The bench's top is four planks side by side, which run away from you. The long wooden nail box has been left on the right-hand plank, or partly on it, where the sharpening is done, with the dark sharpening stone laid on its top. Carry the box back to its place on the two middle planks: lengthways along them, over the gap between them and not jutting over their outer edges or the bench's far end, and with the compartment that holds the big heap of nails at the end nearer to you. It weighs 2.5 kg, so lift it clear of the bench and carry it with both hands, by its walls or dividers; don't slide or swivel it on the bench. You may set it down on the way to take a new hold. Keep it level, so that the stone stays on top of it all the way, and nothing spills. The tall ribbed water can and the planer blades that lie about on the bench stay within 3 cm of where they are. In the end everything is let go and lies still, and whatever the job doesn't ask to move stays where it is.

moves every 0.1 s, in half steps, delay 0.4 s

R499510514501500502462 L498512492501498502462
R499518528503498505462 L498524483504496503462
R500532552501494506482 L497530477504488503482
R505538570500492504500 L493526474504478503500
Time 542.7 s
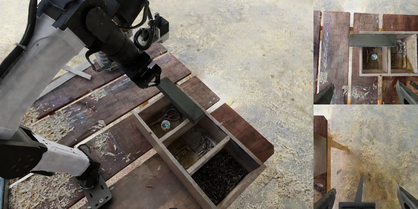C558 R586598211537589527560499420092 L495598335539588528562498421092

R505540565497492504500 L491520480503474501500
R503536566499484503500 L493520486501468502500
R501532570502476499500 L492518489499462503500
R499526566501474497500 L494512492501464502500
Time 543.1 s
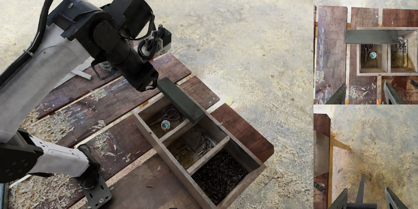C558 R586602218533590530565501424055 L496605332535590527563499422055

R495528568502466499500 L493516495499458503500
R494528574505460497500 L494524492497454506500
R492530579506452499500 L493534490493450508500
R487532582507448501500 L494542492490446512500
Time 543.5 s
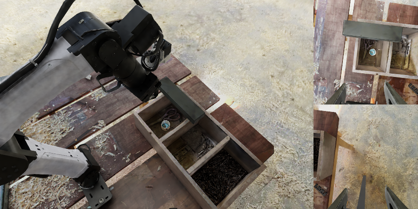C558 R586608229529590532572501431055 L496610329528592529573499432055

R489528585507446501500 L494544492490444512500
R489524585508446498500 L495540491492444511500
R492512588512444496500 L493534490495444507500
R496498590516444492500 L493530490497444506500
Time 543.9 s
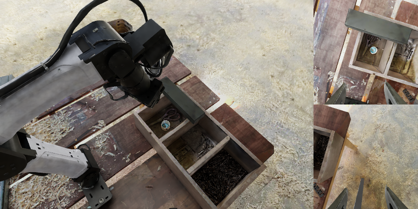C558 R586613240523589539585501447055 L496615326517594529585501448055

R496490590518444491500 L493528490496444505500
R493492590518444491500 L494528489495446503500
R490500587517444493500 L496528488495446503500
R488508583516444496500 L495528487494448501500
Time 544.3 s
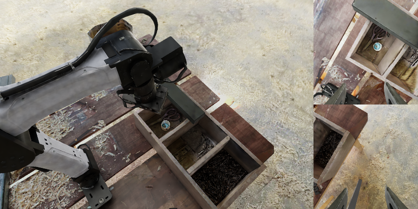C558 R586619252511589545595503470055 L495622324504596526596504471055

R486510580514442497500 L496528484492448502500
R487510577515442499500 L498528483491448500500
R482510573515442499500 L501528481490448498500
R480512569515442499500 L500528479489448497500
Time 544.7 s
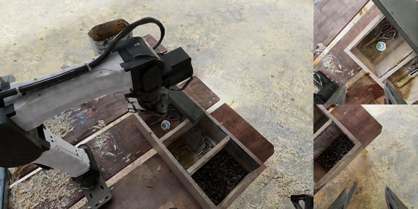C558 R585622264500586550600503495055 L495627322497597522600504496055

R479512568515444499500 L500526482489448497500
R479514568516444501500 L501526484489448497500
R477518569516444501500 L501526486488446495500
R477522569516446501500 L502526487488448495500
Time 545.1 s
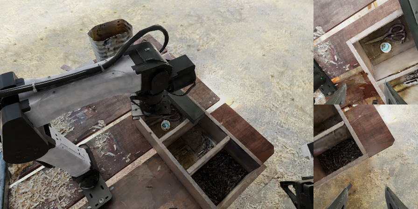C558 R584627274485585550597504522055 L495631320491598516598505520055

R481512553516458501500 L501518493493460495500
R481510546515468499500 L501516497495468496500
R483506541513476500500 L501514497495474496500
R480508540512480501500 L499514498496478497500
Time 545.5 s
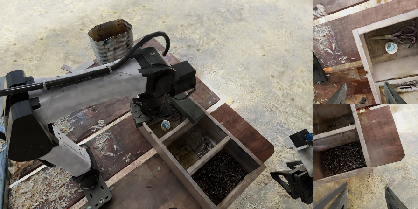C558 R582633283470583546589506546055 L494635317489599508590506542055

R480512535510484502500 L499510498496480497500
R482512530508488502500 L500508500496484497500
R485506526506490503500 L499508503498486496500
R487504527508490502500 L498508501499488498500
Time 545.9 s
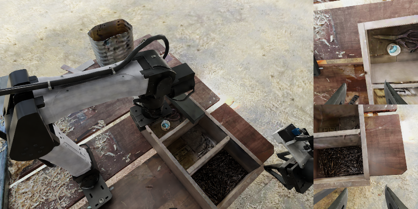C558 R580636289465582546582503557055 L495637316490599505584506553055

R488508524506494503500 L499506503500488496500
R486508521505496502500 L502502504503490494500
R487508518505498502500 L502498504502492492500
R487508514 L499494503502494495500
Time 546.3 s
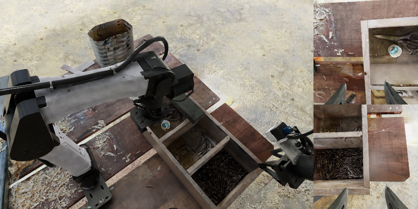C558 R579638291463582544579503561055 L495639316491600503581506558055

R487502509 L499492503502494495500
R490494510 L499492503502496495500
R490494510 L499492503502496495500
R490494510 L499492503502496495500
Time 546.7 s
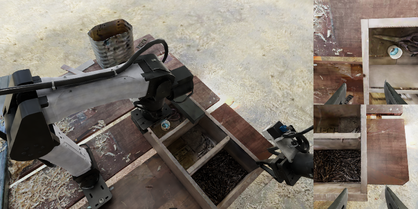C558 R578641292463582544579502562055 L495640316492600503580505560055

R491494509 L499492503502496495500
R490494510 L497492504502496495500
R490494510 L497492504503496496500
R490494510 L497492504503496496500
R491494509 L497492504503496496500
R491494509 L497492504503496496500
R490494507 L497492504503496496500
R492494506 L499492503503496496500
R492494506 L499494503
R492494506 L499496503
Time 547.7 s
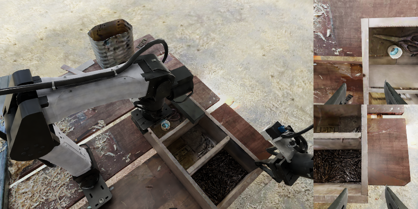C558 R578641293463582544578502562055 L495640316492600503580504560055

R492494506
R492494506
R492494506
R495496503
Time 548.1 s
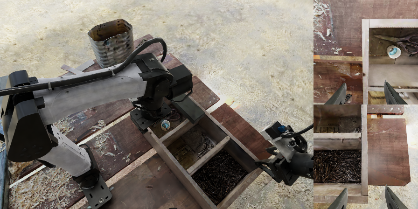C558 R578641293463582545578502562055 L495640316493600504579503562055

R496496502
hold
R500496500
R500496500
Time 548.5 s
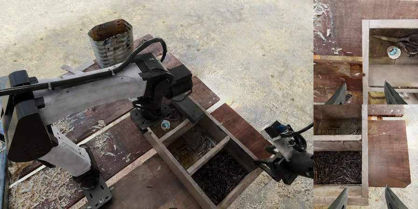C558 R577640294462581545578502562055 L495640316493600504579503562055

R500496500
R500496500
R492514506499500503500 L498516501
R482532514497498504500 L496532500498500501500
R471552522 L488556499
R468562529 L486568499496500505500
R471558522496502505500 L486560496497502506500
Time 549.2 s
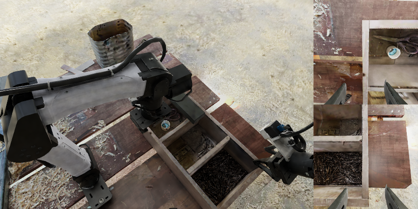C558 R577641294462580546578502562055 L495640316494600504578502562055

R478550518495504503500 L488552495497502506500
R484546513495504503500 L491548496496504505500
R486542512495504503500 L489546497497504506500
R489538508494502501500 L489542497495504507500
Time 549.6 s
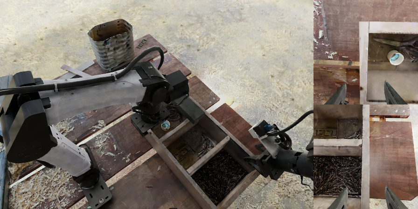C558 R572649299461580545577502564055 L494648317495600504577501563055

R492536506494502501500 L491538496495504507500
R496538505494502501500 L491536496495504507500
R497540504492502502500 L492532493495506507500
R500534500492502502500 L493526495495506507500
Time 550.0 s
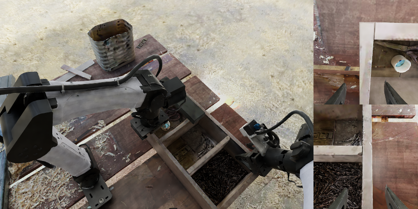C558 R569653302460579546578502563055 L494654317496600505577500564055

R502528499494502501500 L493520495495506507500
R507510501498502496500 L495514496497506506500
R510500502 L499508498497506504500
R509500500 L499508498497506504500
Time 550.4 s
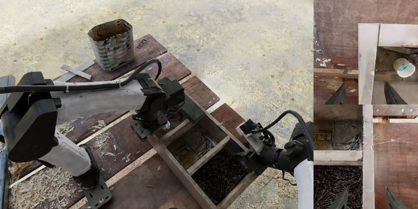C558 R568656303460580545578504563055 L494656317496600505577500564055

R509500500 L499508498497506504500
R509500500 L499508498497506504500
R510500502 L501508497497506504500
R510500502 L499508498
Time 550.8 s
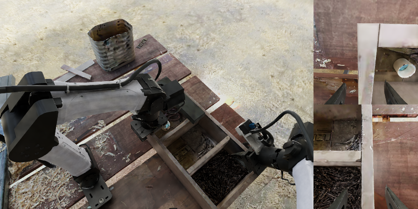C558 R568656303460579546578503563055 L494656317496600505577500564055

R510500502 L499506498
R510500502 L501506497
R510500502 L501506497
R510502502 L501506497
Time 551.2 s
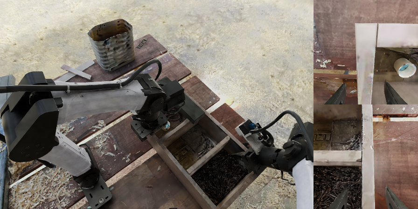C558 R568656303460579546578503563055 L494656317495600505578501563055

R507506501 L499506498
R505508497 L501506497
R504506498 L501504497
hold
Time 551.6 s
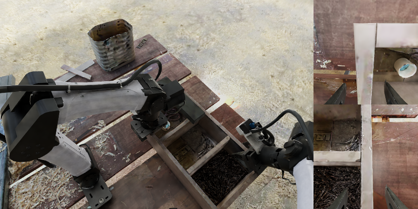C558 R569655303461580546578502562055 L494656317495600505578501562055

hold
hold
hold
hold
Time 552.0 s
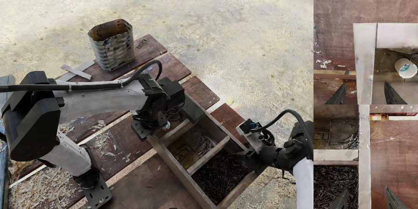C558 R569656303461581545578503562055 L494657317495600504578502562055

R502500499502500499460 L502502499500500500460
R502500499502500499460 L502500499500500500460
R499500498502500499467 L500500500500500500466
R500500500502500499484 L500500500500500500485
R500502500501502502488 L502500499500500500490
R502502499501502502488 L502500499500500500490
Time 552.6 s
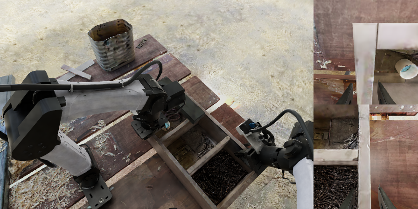C558 R569656303461581545578503562017 L494657317494600504578502562016

R500502500501502502487 L502500499500500500490
R500488504504502500490 L506492503503500496490
R498476510509500500490 L509486509506500494490
R499468512512500501490 L512482510507498492490
R500460513515500499490 L514480513507498492490
R500460513515498499490 L514478513507498492490
R499454514515498499490 L516476514509498491490
R498448517517498498490 L519474515510500490490
R499444519520498499490 L520470517510500488490
R500438521521498498490 L521468518511498487490
R500432521523496497490 L522464520513498486490
R500432521523496497490 L524464519513498486490
R500432521523496497490 L522464520513498486490
R498432522523496497490 L522464520513498486490
R498432522523496497490 L522464520513498486490
R496434518522496499490 L522464520511498487490
R496434518522496499490 L520466521511498487490
R496434518522496499490 L522464520511498487490
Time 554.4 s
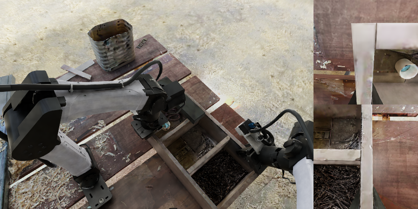C558 R569656303462581545577501563014 L494657317495600504578501562012

R494434519522496499490 L521464518511500487490
R494434519522496499490 L523466517511500487490
R491424521523494497490 L531442529519498481490
R487416523527492495490 L538424538525496475490
R486408525528492494490 L544412545530494471490
R488406524528492494490 L546406548532494467490
R486400521528490494490 L544400545531494468490
R486394521527490495490 L541394544530494471490
R485386519527490495490 L540386542529494469490
R485378519528490494490 L541384544531494468490
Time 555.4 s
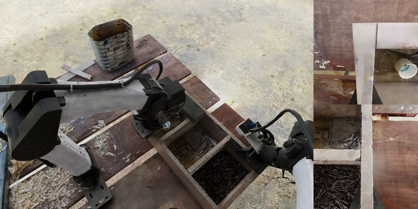C558 R569656303462581545578501563014 L494657318495600505579501562012

R487374523530490493490 L541380544532494467490
R488370520530490493490 L540374542532494467490
R489376522530490493490 L541382544532494467490
R489388522530490493490 L540394545534494466490
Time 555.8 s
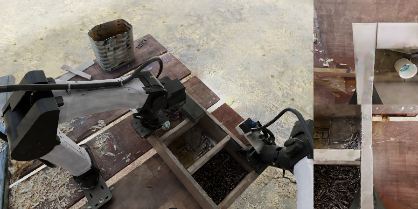C558 R569654303462581544578503563014 L494654317494600504579503562012

R488400520530490493490 L539404543532494467490
R485404519528490494490 L538408541531494468490
R484406517528490494490 L537408539531494468490
R486406516528490494490 L537408539531494468490
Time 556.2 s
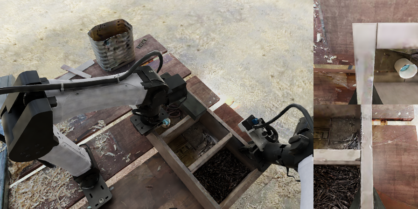C558 R569650303462581545578502563014 L494650318494600505579502562012

R486406516528490494490 L537408539531494468490
R484406517528490494490 L537408539531494468490
R489398513526494493490 L535392540529498464490
R492390506523500492490 L532378539526500464490
R488406495518504491490 L535390545524508465490
R484424486512510489490 L537412553521512466490
R476436476510518488490 L536430564517520473490
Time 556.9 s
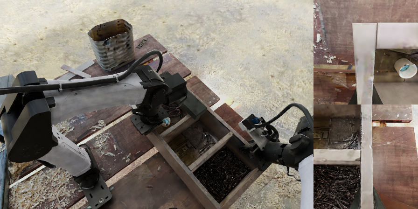C558 R568649304461580546578502562014 L494648318494600506579501562012

R471446475510522488490 L534440573515524476490
R466448470508530489490 L540442585516532478490
R466446466507536487490 L545444594516536478490
R462444466508540485490 L549444596517540477490
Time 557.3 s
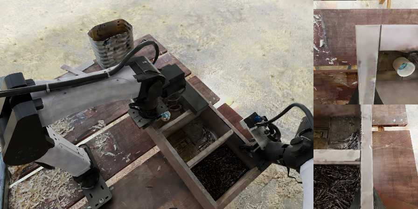C558 R567646303463578550582502557014 L493643322496599510583498556012

R457444466508542485490 L549442596517542477490
R454444468508542485490 L551440595517542477490
R453446471508544485490 L550442594517542477490
R452448473508544485490 L553442592517542477490
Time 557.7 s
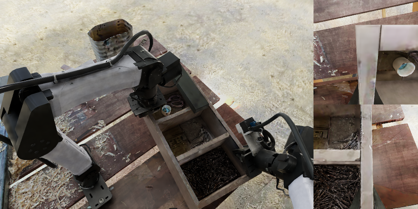C558 R561647298473578556592503540014 L493643332497599510592499539012

R451450476509546484490 L554440589517542477490
R452450478510546485490 L558440584517542477490
R451448481512548485490 L558438580517542477490
R452448482512548485490 L558438576516542478490
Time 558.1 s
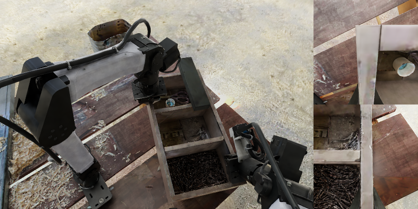C558 R553646294488580559599503516014 L495642343499599511599499515012

R450446483514548484490 L559438573516542478490
R451446488514550484490 L560440566516542478490
R454444490515550481490 L561440563514542479490
R454440499515552481490 L562440558514542479490
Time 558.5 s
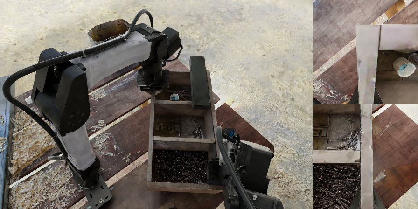C558 R543646291502580559600503492014 L499641353501599512600500491012

R455436508517552480490 L561440551512542480490
R458434515517552477490 L562440549513540477490
R462440522519552476490 L563440550516540478490
R468442521519548476490 L561442542513536477490
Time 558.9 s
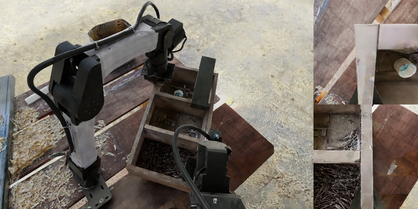C558 R531645289517581557594503467014 L504641361502599512594502467012

R474440519519544476490 L555444534512534480490
R484442517521538475490 L551446527512526480490
R495444516520532474490 L549448524511522478490
R509454513519526472490 L543466518509516479490
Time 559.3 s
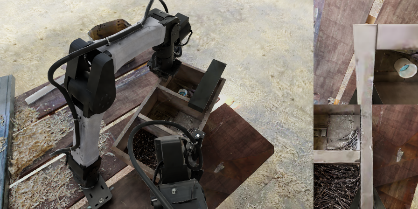C558 R520644290530581550584502446014 L510641366505599511584502446012

R517462511519520472490 L539482513508510480490
R527480504514516470490 L532498510504506482490
R534496496511512469490 L526514507502502483490
R534506491506508472490 L518522504500498487490
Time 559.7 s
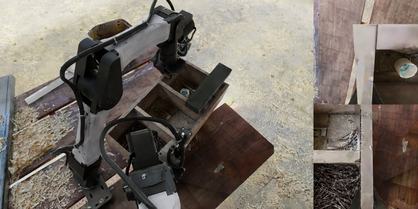C558 R512645292537581546576503435014 L513641368506599511576503435012

R535508486504506473490 L512522501499496489490
R532508483501506477490 L506522499496496493490
R529512482499504478490 L504528498495496496490
R525520480494502480490 L497542495492496502490
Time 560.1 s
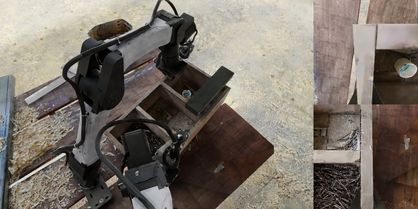C558 R512650292539580546574502433014 L515646369508599511573502432012

R522526477491500482490 L493550490488496504490
R522524477491502482490 L494536489490496503490
R520534474487500484490 L491536487488498504490
R516542471485500488490 L487544484488498507490
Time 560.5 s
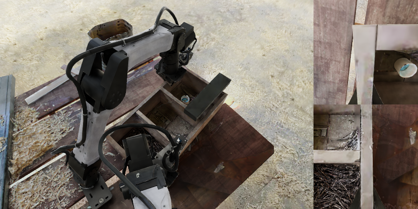C558 R511655291538581544574503433014 L514653368504600508573502432012

R514552467483500489490 L483554480487498509490
R513558464481498490490 L479560477483498511490
R515538472485500490490 L483546482486498507490
R515520481492500489490 L491532487489498506490
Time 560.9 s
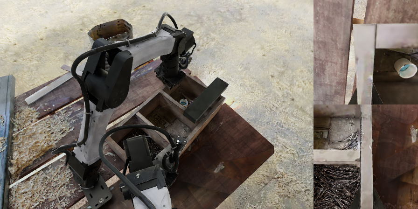C558 R511656291537582544574502433014 L514656367503600506574502433012

R515520481492500489490 L491532487489498506490
R515522481490500490490 L491532487489498506490
R515522481490500490490 L491532487489498506490
R515520481490500490490 L491532487489498506490
R515522481490500490490 L491532487489498506490
R515522481492500489490 L491530487491498505490
R513520482493500490490 L492526489494500506490
R513520482493500490490 L492524489494500506490
R513522482491500491490 L492524489494500506490
R513522482491502491490 L493524490494500506490
R513522482493502490490 L491524491494500506490
R513520482493502490490 L493524490494500506490
R513522482493500490490 L492524489494500506490
R513522482493500490490 L492524489494500506490
R513522482491500491490 L493524490494500506490
R513522482491502491490 L492524489494500506490
R513520482493502490490 L493524490494500506490
R513520482493502490490 L493524490494500506490
R513522482493500490490 L493524490494500506490
R513522482493500490490 L493524490494500506490
R513522482491500491490 L493524490494500506490
R513522482491502491490 L493524490494500506490
R513522482493502490490 L493524490494500506490
R513520482493502490490 L492524489494500506490
R513522482493500490490 L492524489494500506490
R511508487494500489540 L499502494497502499540
R511496492498500488540 L506482499499502494540
R504482491500500487528 L509466500499504489530
R495466491501500486500 L513452502500504487506
R482430478505502488500 L510418502502504487500
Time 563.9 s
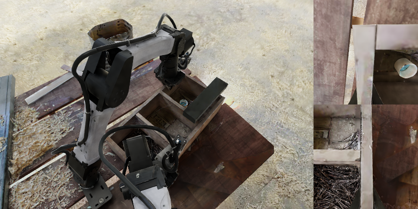C558 R511656291538582544575501434026 L514657367503600505574501433024

R472400465509502491500 L506390499502502487500
R477396465511492492500 L509390495504488486500
R483402473514482493500 L511400492506476486500
R504440482506470490500 L511426483502462487500
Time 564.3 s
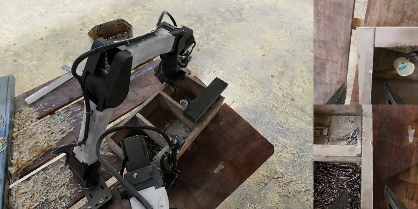C558 R509654288539583541576496435053 L514653367503600504574501433054

R517478484500460487500 L514438479504456486500
R523502488495454487500 L513448477505452488500
R530508489493452486500 L514452470503452489500
R530500497493450488500 L510456468502450492500
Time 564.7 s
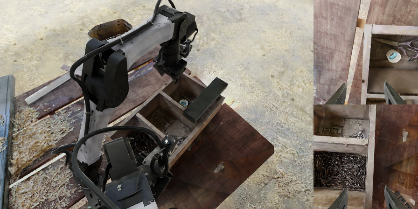C558 R504639285535580548581501441053 L513640367503600505580500441054

R524496499496446488500 L506460469503448494500
R521500500497444490500 L505464468503448494500
R518504500497444490500 L504468464502448495500
R516506501497444490500 L499474460501448497500
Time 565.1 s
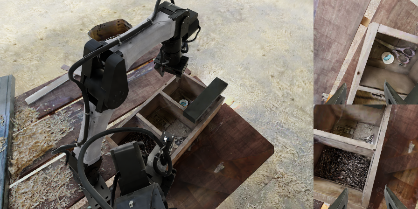C558 R505638287524579557592500461053 L514638364503600506592499462054

R513506502498442492500 L495482457499446498500
R513508507499442494500 L494488455498446501500
R512508510500442496500 L494490455498446501500
R508510516501442497500 L495488457498446501500
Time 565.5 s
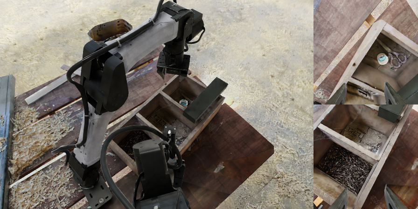C558 R508637290509578562599500486053 L515636361501600507599499487054

R505510527503442496500 L495486457499446498500
R503510532504440498500 L497486461501448497500
R503510530504440500500 L497486461501448497500
R503510523503440501500 L498486462502448499500
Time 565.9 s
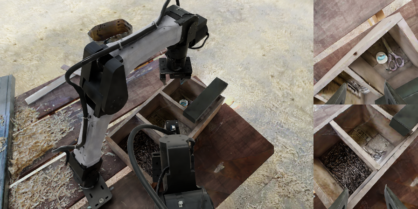C558 R511636293492577563599500512053 L515637356497600506599502514054

R502512517503442501500 L498488462502446499500
R501512515505442502500 L498490462502446499500
R502512517505442502500 L496492463502446499500
R502514517505446502500 L497492465503452496500
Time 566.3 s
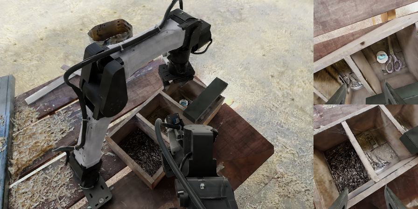C558 R513636299475576560593501538054 L516637352495600505592503540054

R500514518506454503500 L497494468503460496500
R499516514506462503500 L496492471503468496500
R496514509505472502500 L499496478502478495500
R495516503503482501500 L501498484502486495500
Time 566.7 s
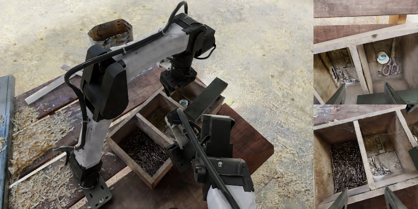C558 R514637303458575552579503561054 L516639348492600503578504563054

R496518500500488500500 L501500486500492496500
R497520499497492499500 L501500486500496496500
R499520498496494500500 L501496486
R501518497 L499494485
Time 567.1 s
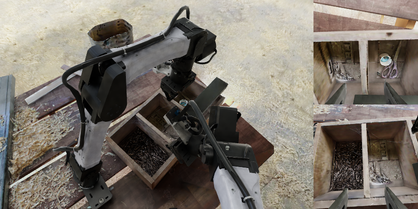C558 R513638306450572547569501572054 L516640347492600503568503573054

R501516497 L498492483
R500516496 L498492483
R500518496 L499490485
R502518495 L499490485
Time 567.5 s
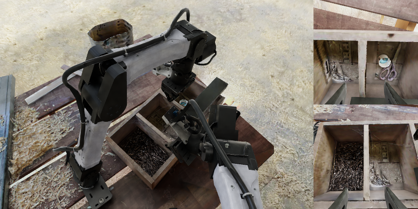C558 R512638306448572546567501574054 L516641347492600504566503575054

R502518495 L499488485
R502518495 L499490485
R502518495 L499490485
R502518495 L499490485
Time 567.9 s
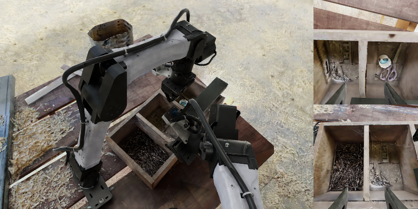C558 R512638306448572546567501574054 L516642347492600503566503575054

R501516497 L499490485
R501512497 L499490485
R501508497 L500488487
R501504497 L501488488
R501504497 L501488488
R501504497 L499488489
R501504497 L501488488
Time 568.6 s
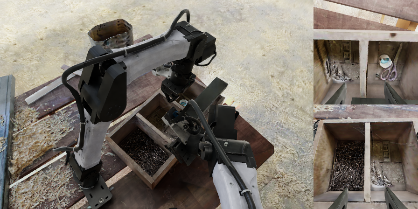C558 R512640306448573545566502575054 L516642346492600503566503575054

R501504497 L499488489
R501504497 L499490489
R501504497 L501490488
R501504497 L501488488
R501504497 L501488488
R501504497 L501488488
R501504497 L499488489
R501504497 L499488489
R501504497 L500490491
R501504497 L500494491
R501504497 L500496491
L500496491
L500496491
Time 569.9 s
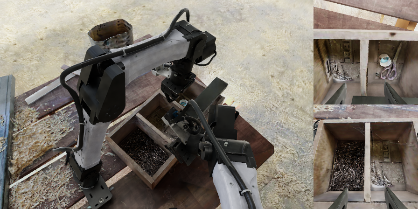C558 R512640306448573545566502575054 L516641346492600504566502575054

L501496493
L502498495
L503498496
hold
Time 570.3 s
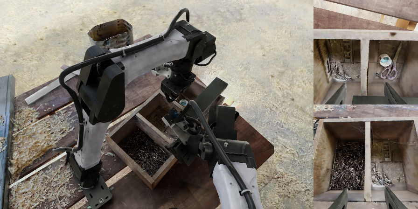C558 R512640306448573544566502575054 L516641346492600504566502575054

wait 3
R495510512 L499510498
R491520521 L498520496
R473540535 L495544498
R459546542 L495556498
R456536537 L493552499
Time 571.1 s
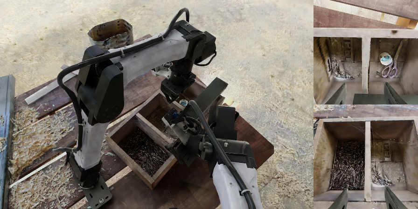C558 R512640306448573544566502575054 L516641345494600504566502575054

R456532532 L491548500
R466526534 L494544501
R472522533503506496500 L491542500
R479512529503506496500 L491530500
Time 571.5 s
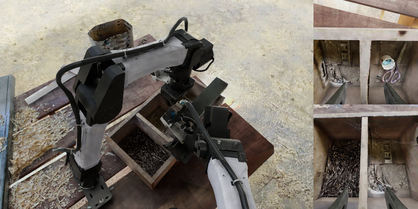C558 R509648310447573543566503575054 L516648345494600504566501575054

R484512525503506496500 L492526502
R485512524503504496500 L493526504
R485512519 L493522504
R489516513 L492516502
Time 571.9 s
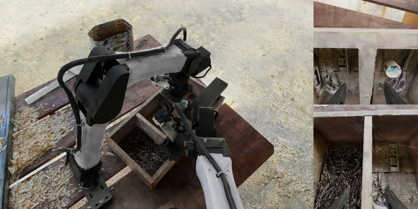C558 R505653313447572544565503576054 L516654345494600504566501575054

R490520512498504496500 L493512504
R495514507 L496512505
R496508502 L498510505
R500500500 L499510507
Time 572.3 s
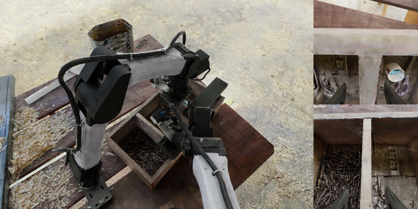C558 R504653314447572545566502575054 L516656344494600504566501575055

L499510507
L499510507
L499510507
L499510507
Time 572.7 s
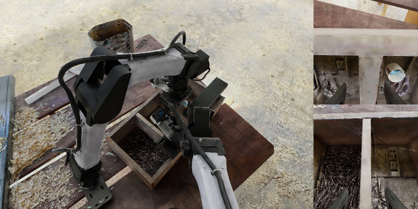C558 R504654314447572545566502575054 L516656344494600504567501575055

L501510506
L500508504
L500508504
R499496503 L501506506
R499494503 L501506506
R499494503 L501506506
R499494503 L501506506
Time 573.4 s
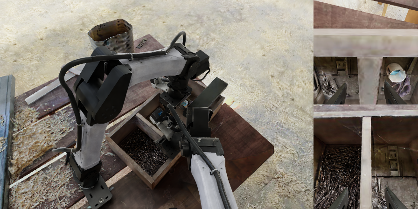C558 R503654315448573545566501575054 L516657344494600504567501574055

R499494503 L501506506
R499494503 L501506506
R498494501 L501506506
R498494501 L501506506
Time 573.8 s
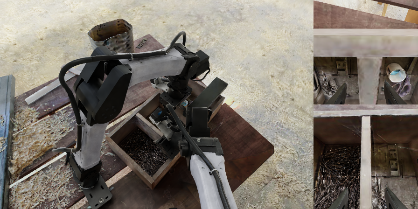C558 R503655315449573545567501574054 L516657344494600504567501574055

R498494501 L501504506
R500494500 L501500506
R498494501 L500498504
R498494501
R500494500
R500494500
R498494501
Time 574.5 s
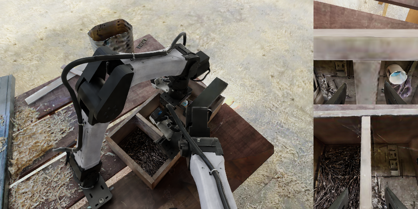C558 R503655315449573545567501574054 L516657345494600503567502574055

R500494500
R500494500
R498494501
R498494501
R500494500501500502460 L500500500500500500460
R501494502501500502460 L500500500500500500460
R500496500501500502468 L500500500500500500467
R497498499501498502485 L500500500500500500485
R500500500501500502488 L500500500500500500486
R500500500501500502488 L500500500500500500486
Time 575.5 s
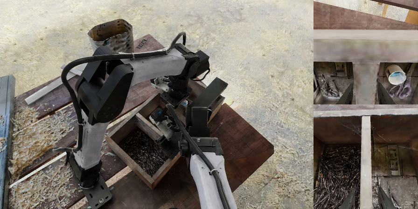C558 R504654315449573545567501574016 L516657345494600504567501574016

R500500500501500502488 L500500500500500500486
R498480505506498503490 L507482505503500494490
R494462510511498503490 L514464509506500490490
R493450513514496504490 L519452510509500486490
R492438515519496506490 L524440515511500483490
R492438515519496506490 L524442515511500483490
R492440515516496505490 L524442515511500483490
R492440515516496505490 L524442515511500483490
R492440515516496505490 L522442516511500483490
R492440515516496505490 L522442516511500483490
R492440515516496505490 L522442516511500483490
R492440515516496505490 L522442516512500485490
R492438515516496505490 L522444516512500485490
R492442515516496505490 L522444516512500485490
R491444514516496505490 L521446514512500485490
R491444514516496505490 L521446514512500485490
R488426515521492505490 L520436517512498485490
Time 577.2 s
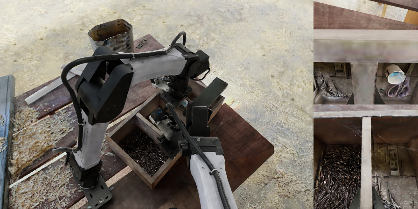C558 R504654315449573545567501574014 L516657345494600504567501574015

R485408519528490506490 L521426518514498484490
R485406519528490506490 L521424518514498484490
R485410515525490505490 L521428514513498482490
R486408512522490504490 L520424512513498482490
R487400509522490504490 L517418511511498483490
R487392509522490504490 L517408511513498482490
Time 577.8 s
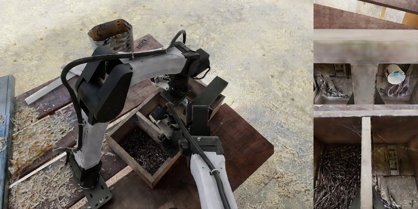C558 R504652315449573546567500574014 L516656346494600505567501574015

R486388507524490503490 L519402510513498482490
R482388509524492503490 L514402513513498482490
R479388511522492504490 L510400515515500481490
R468408521522494502490 L501416522515502481490
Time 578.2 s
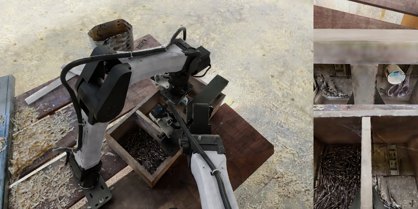C558 R503649315449573546567501574014 L516653346493600504567501574015

R457428530519496501490 L491428530514502484490
R444446543517498502490 L478436539515506485490
R434458555516500501490 L465438550515506485490
R421458565517502502490 L453440557516508487490
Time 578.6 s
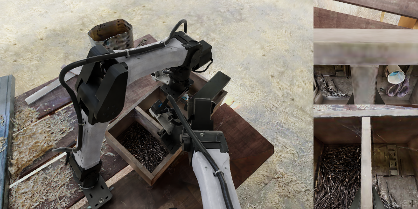C558 R503645316449573546568501573014 L516648346494600503568502574015

R414454568517504502490 L447442558517510489490
R411454567516506501490 L444442557517512489490
R410452566516508501490 L444442557518514491490
R416450560516508501490 L449442550518514491490
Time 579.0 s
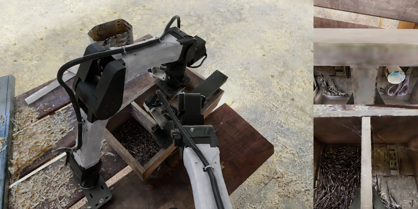C558 R497644321451573548572502570014 L511648351494600502571503570015

R423448555516506501490 L456442546519512490490
R436452545517504498490 L466448538519510490490
R444454539518504500490 L472452533518510491490
R454466529515502499490 L479468520516506492490
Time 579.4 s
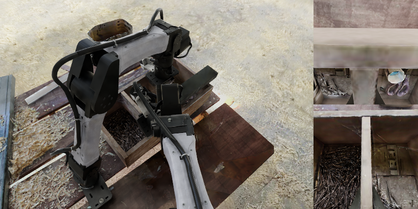C558 R486644331454572552576502564014 L502648360494600502576504565015

R461478521513498500490 L481482512512504493490
R470498511511496499490 L488494507513502495490
R473508505511494499490 L492496506513500495490
R480512504511494499490 L494502506512500498490
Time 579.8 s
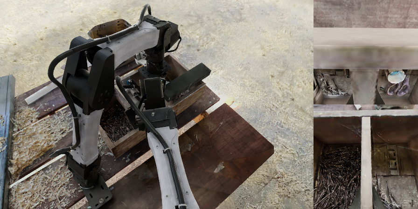C558 R479645336457572555580501560014 L497649364495600503579502561015

R484510499508494498490 L496506500509500500490
R486512494504494498490 L492512493504500503490
R489518492501494497490 L492520489500500504490
R493528490496496497490 L487530484496500509490
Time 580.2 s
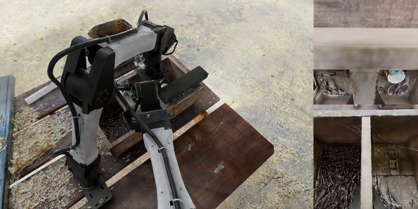C558 R478651337459572555580500560014 L496654365496600503580501560015

R495544487494496497490 L483546477492500511490
R498558483491498496490 L478560471488500515490
R500570479486498494490 L475570466484500517490
R501578477483498493490 L473578462482500521490
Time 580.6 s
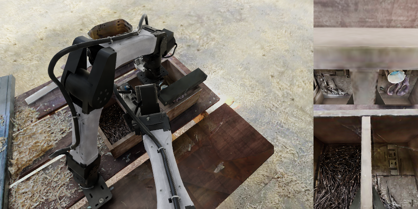C558 R478653337459572555580500560014 L496656365496600503580501560015

R500554482488498495490 L478564467484500517490
R498532488494498497490 L481552472488500515490
R498532488494498497490 L481552472488500515490
R498534488492498498490 L481552472488500515490
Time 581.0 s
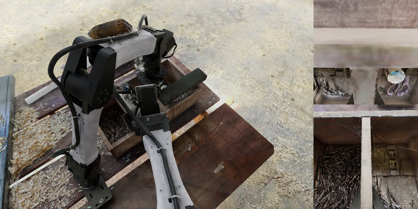C558 R478653337459572556580500560014 L496657366497600504580501560015

R498534488492498498490 L481552472488500515490
R498534488494498497490 L481552472488500515490
R498534488492498498490 L479552473488500515490
R498534488492498498490 L477552474488500515490
R498534488492498498490 L477552474488500515490
R498534488492498498490 L477552474488500515490
R498526492495496496540 L482532475490500512540
R499520494497496495540 L489514479493500508540
R505512484495496496528 L492506484495500507528
R510504476495496498500 L497498490497500506500
R526480459 L501470493
R539454441496496500500 L503446494500500504500
R550430428 L506430494504500503500
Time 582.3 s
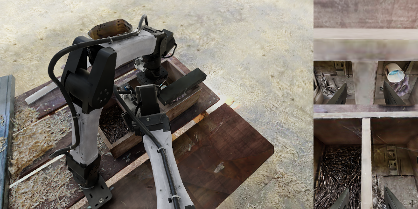C558 R478654337459572555580500560053 L496657365496600503580501560054

R561416427 L506420494
R562422415504498498500 L501408484514500506500
R556436405 L497402477525500509500
R543468418 L489426472522498511500
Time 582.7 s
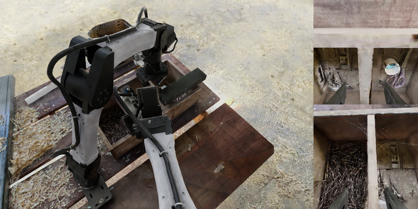C558 R481647330458573553580502560053 L496648365495600502580502560054

R528490442500496500500 L486450478519498510500
R520512457 L483478484511496512500
R516522467 L483492482507496514500
R515518474 L485498481505498513500
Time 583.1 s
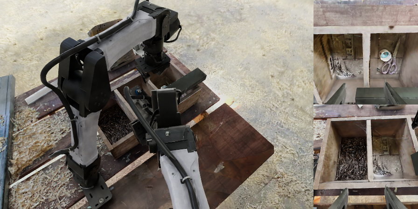C558 R490631316458571556581501559053 L497633362494599510581498559054

R515508476 L485496481504498512500
R514506479 L484498479501498511500
R509512484 L484504479501498511500
R506522486 L485508481501498511500
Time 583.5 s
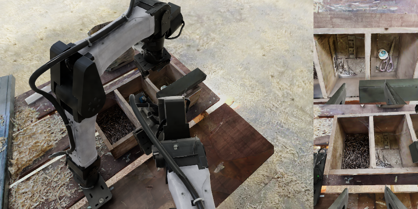C558 R492631310457572555581503559053 L496629362492598516580497559054

R505526488 L485510481499498512500
R505524488 L485514481497498511500
R505518493 L488516481497498511500
R505514493 L488516481496498509500
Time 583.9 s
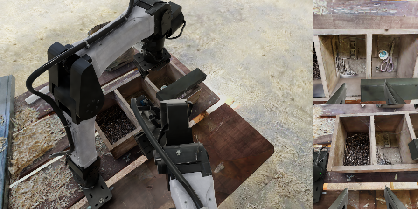C558 R492630309457571556580502559053 L495627361490598518580497560054

R505514493 L488516481496500509500
R505514493 L488516481496500509500
R505514493 L488516481496500509500
R505514493 L488516481496500509500
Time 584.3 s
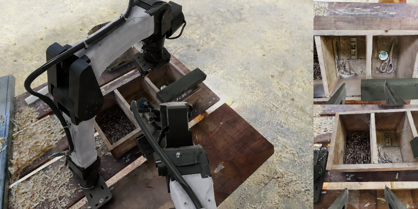C558 R492632308457572555580503559053 L495627361489598519580497560054

R505514493 L488516481496500509500
R504510495 L488516481496500509500
R504506498 L491512487498500508500
R504502500 L494504492
R504502500 L496500497
R504502500 L496500497
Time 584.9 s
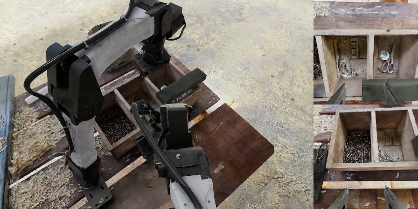C558 R492633307457572554580502560053 L494628360487598518580499560054

hold
hold
hold
hold
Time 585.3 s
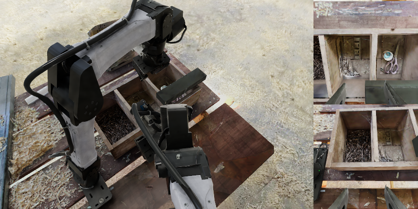C558 R492633307457572554580502561053 L494629359486597518580501560054

hold
hold
hold
hold
hold
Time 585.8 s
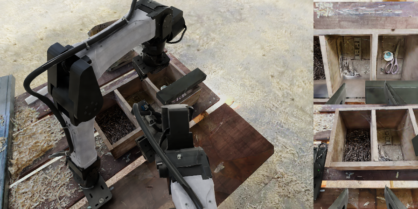C558 R493633307457572554580502560053 L493629359485597518580501560054

hold
hold
hold
hold
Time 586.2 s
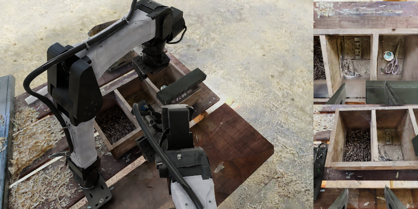C558 R493633307457572554580502561053 L493629359485597518580501560054

hold
hold
hold
hold
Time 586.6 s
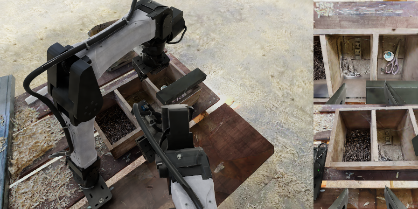C558 R493633307457572554580502561053 L493629359485597518580501560054

hold
hold
hold
hold
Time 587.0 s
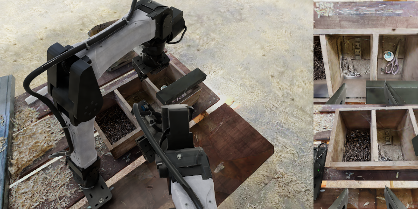C558 R493633307457572554580502561053 L493629359485597518580501560054

done
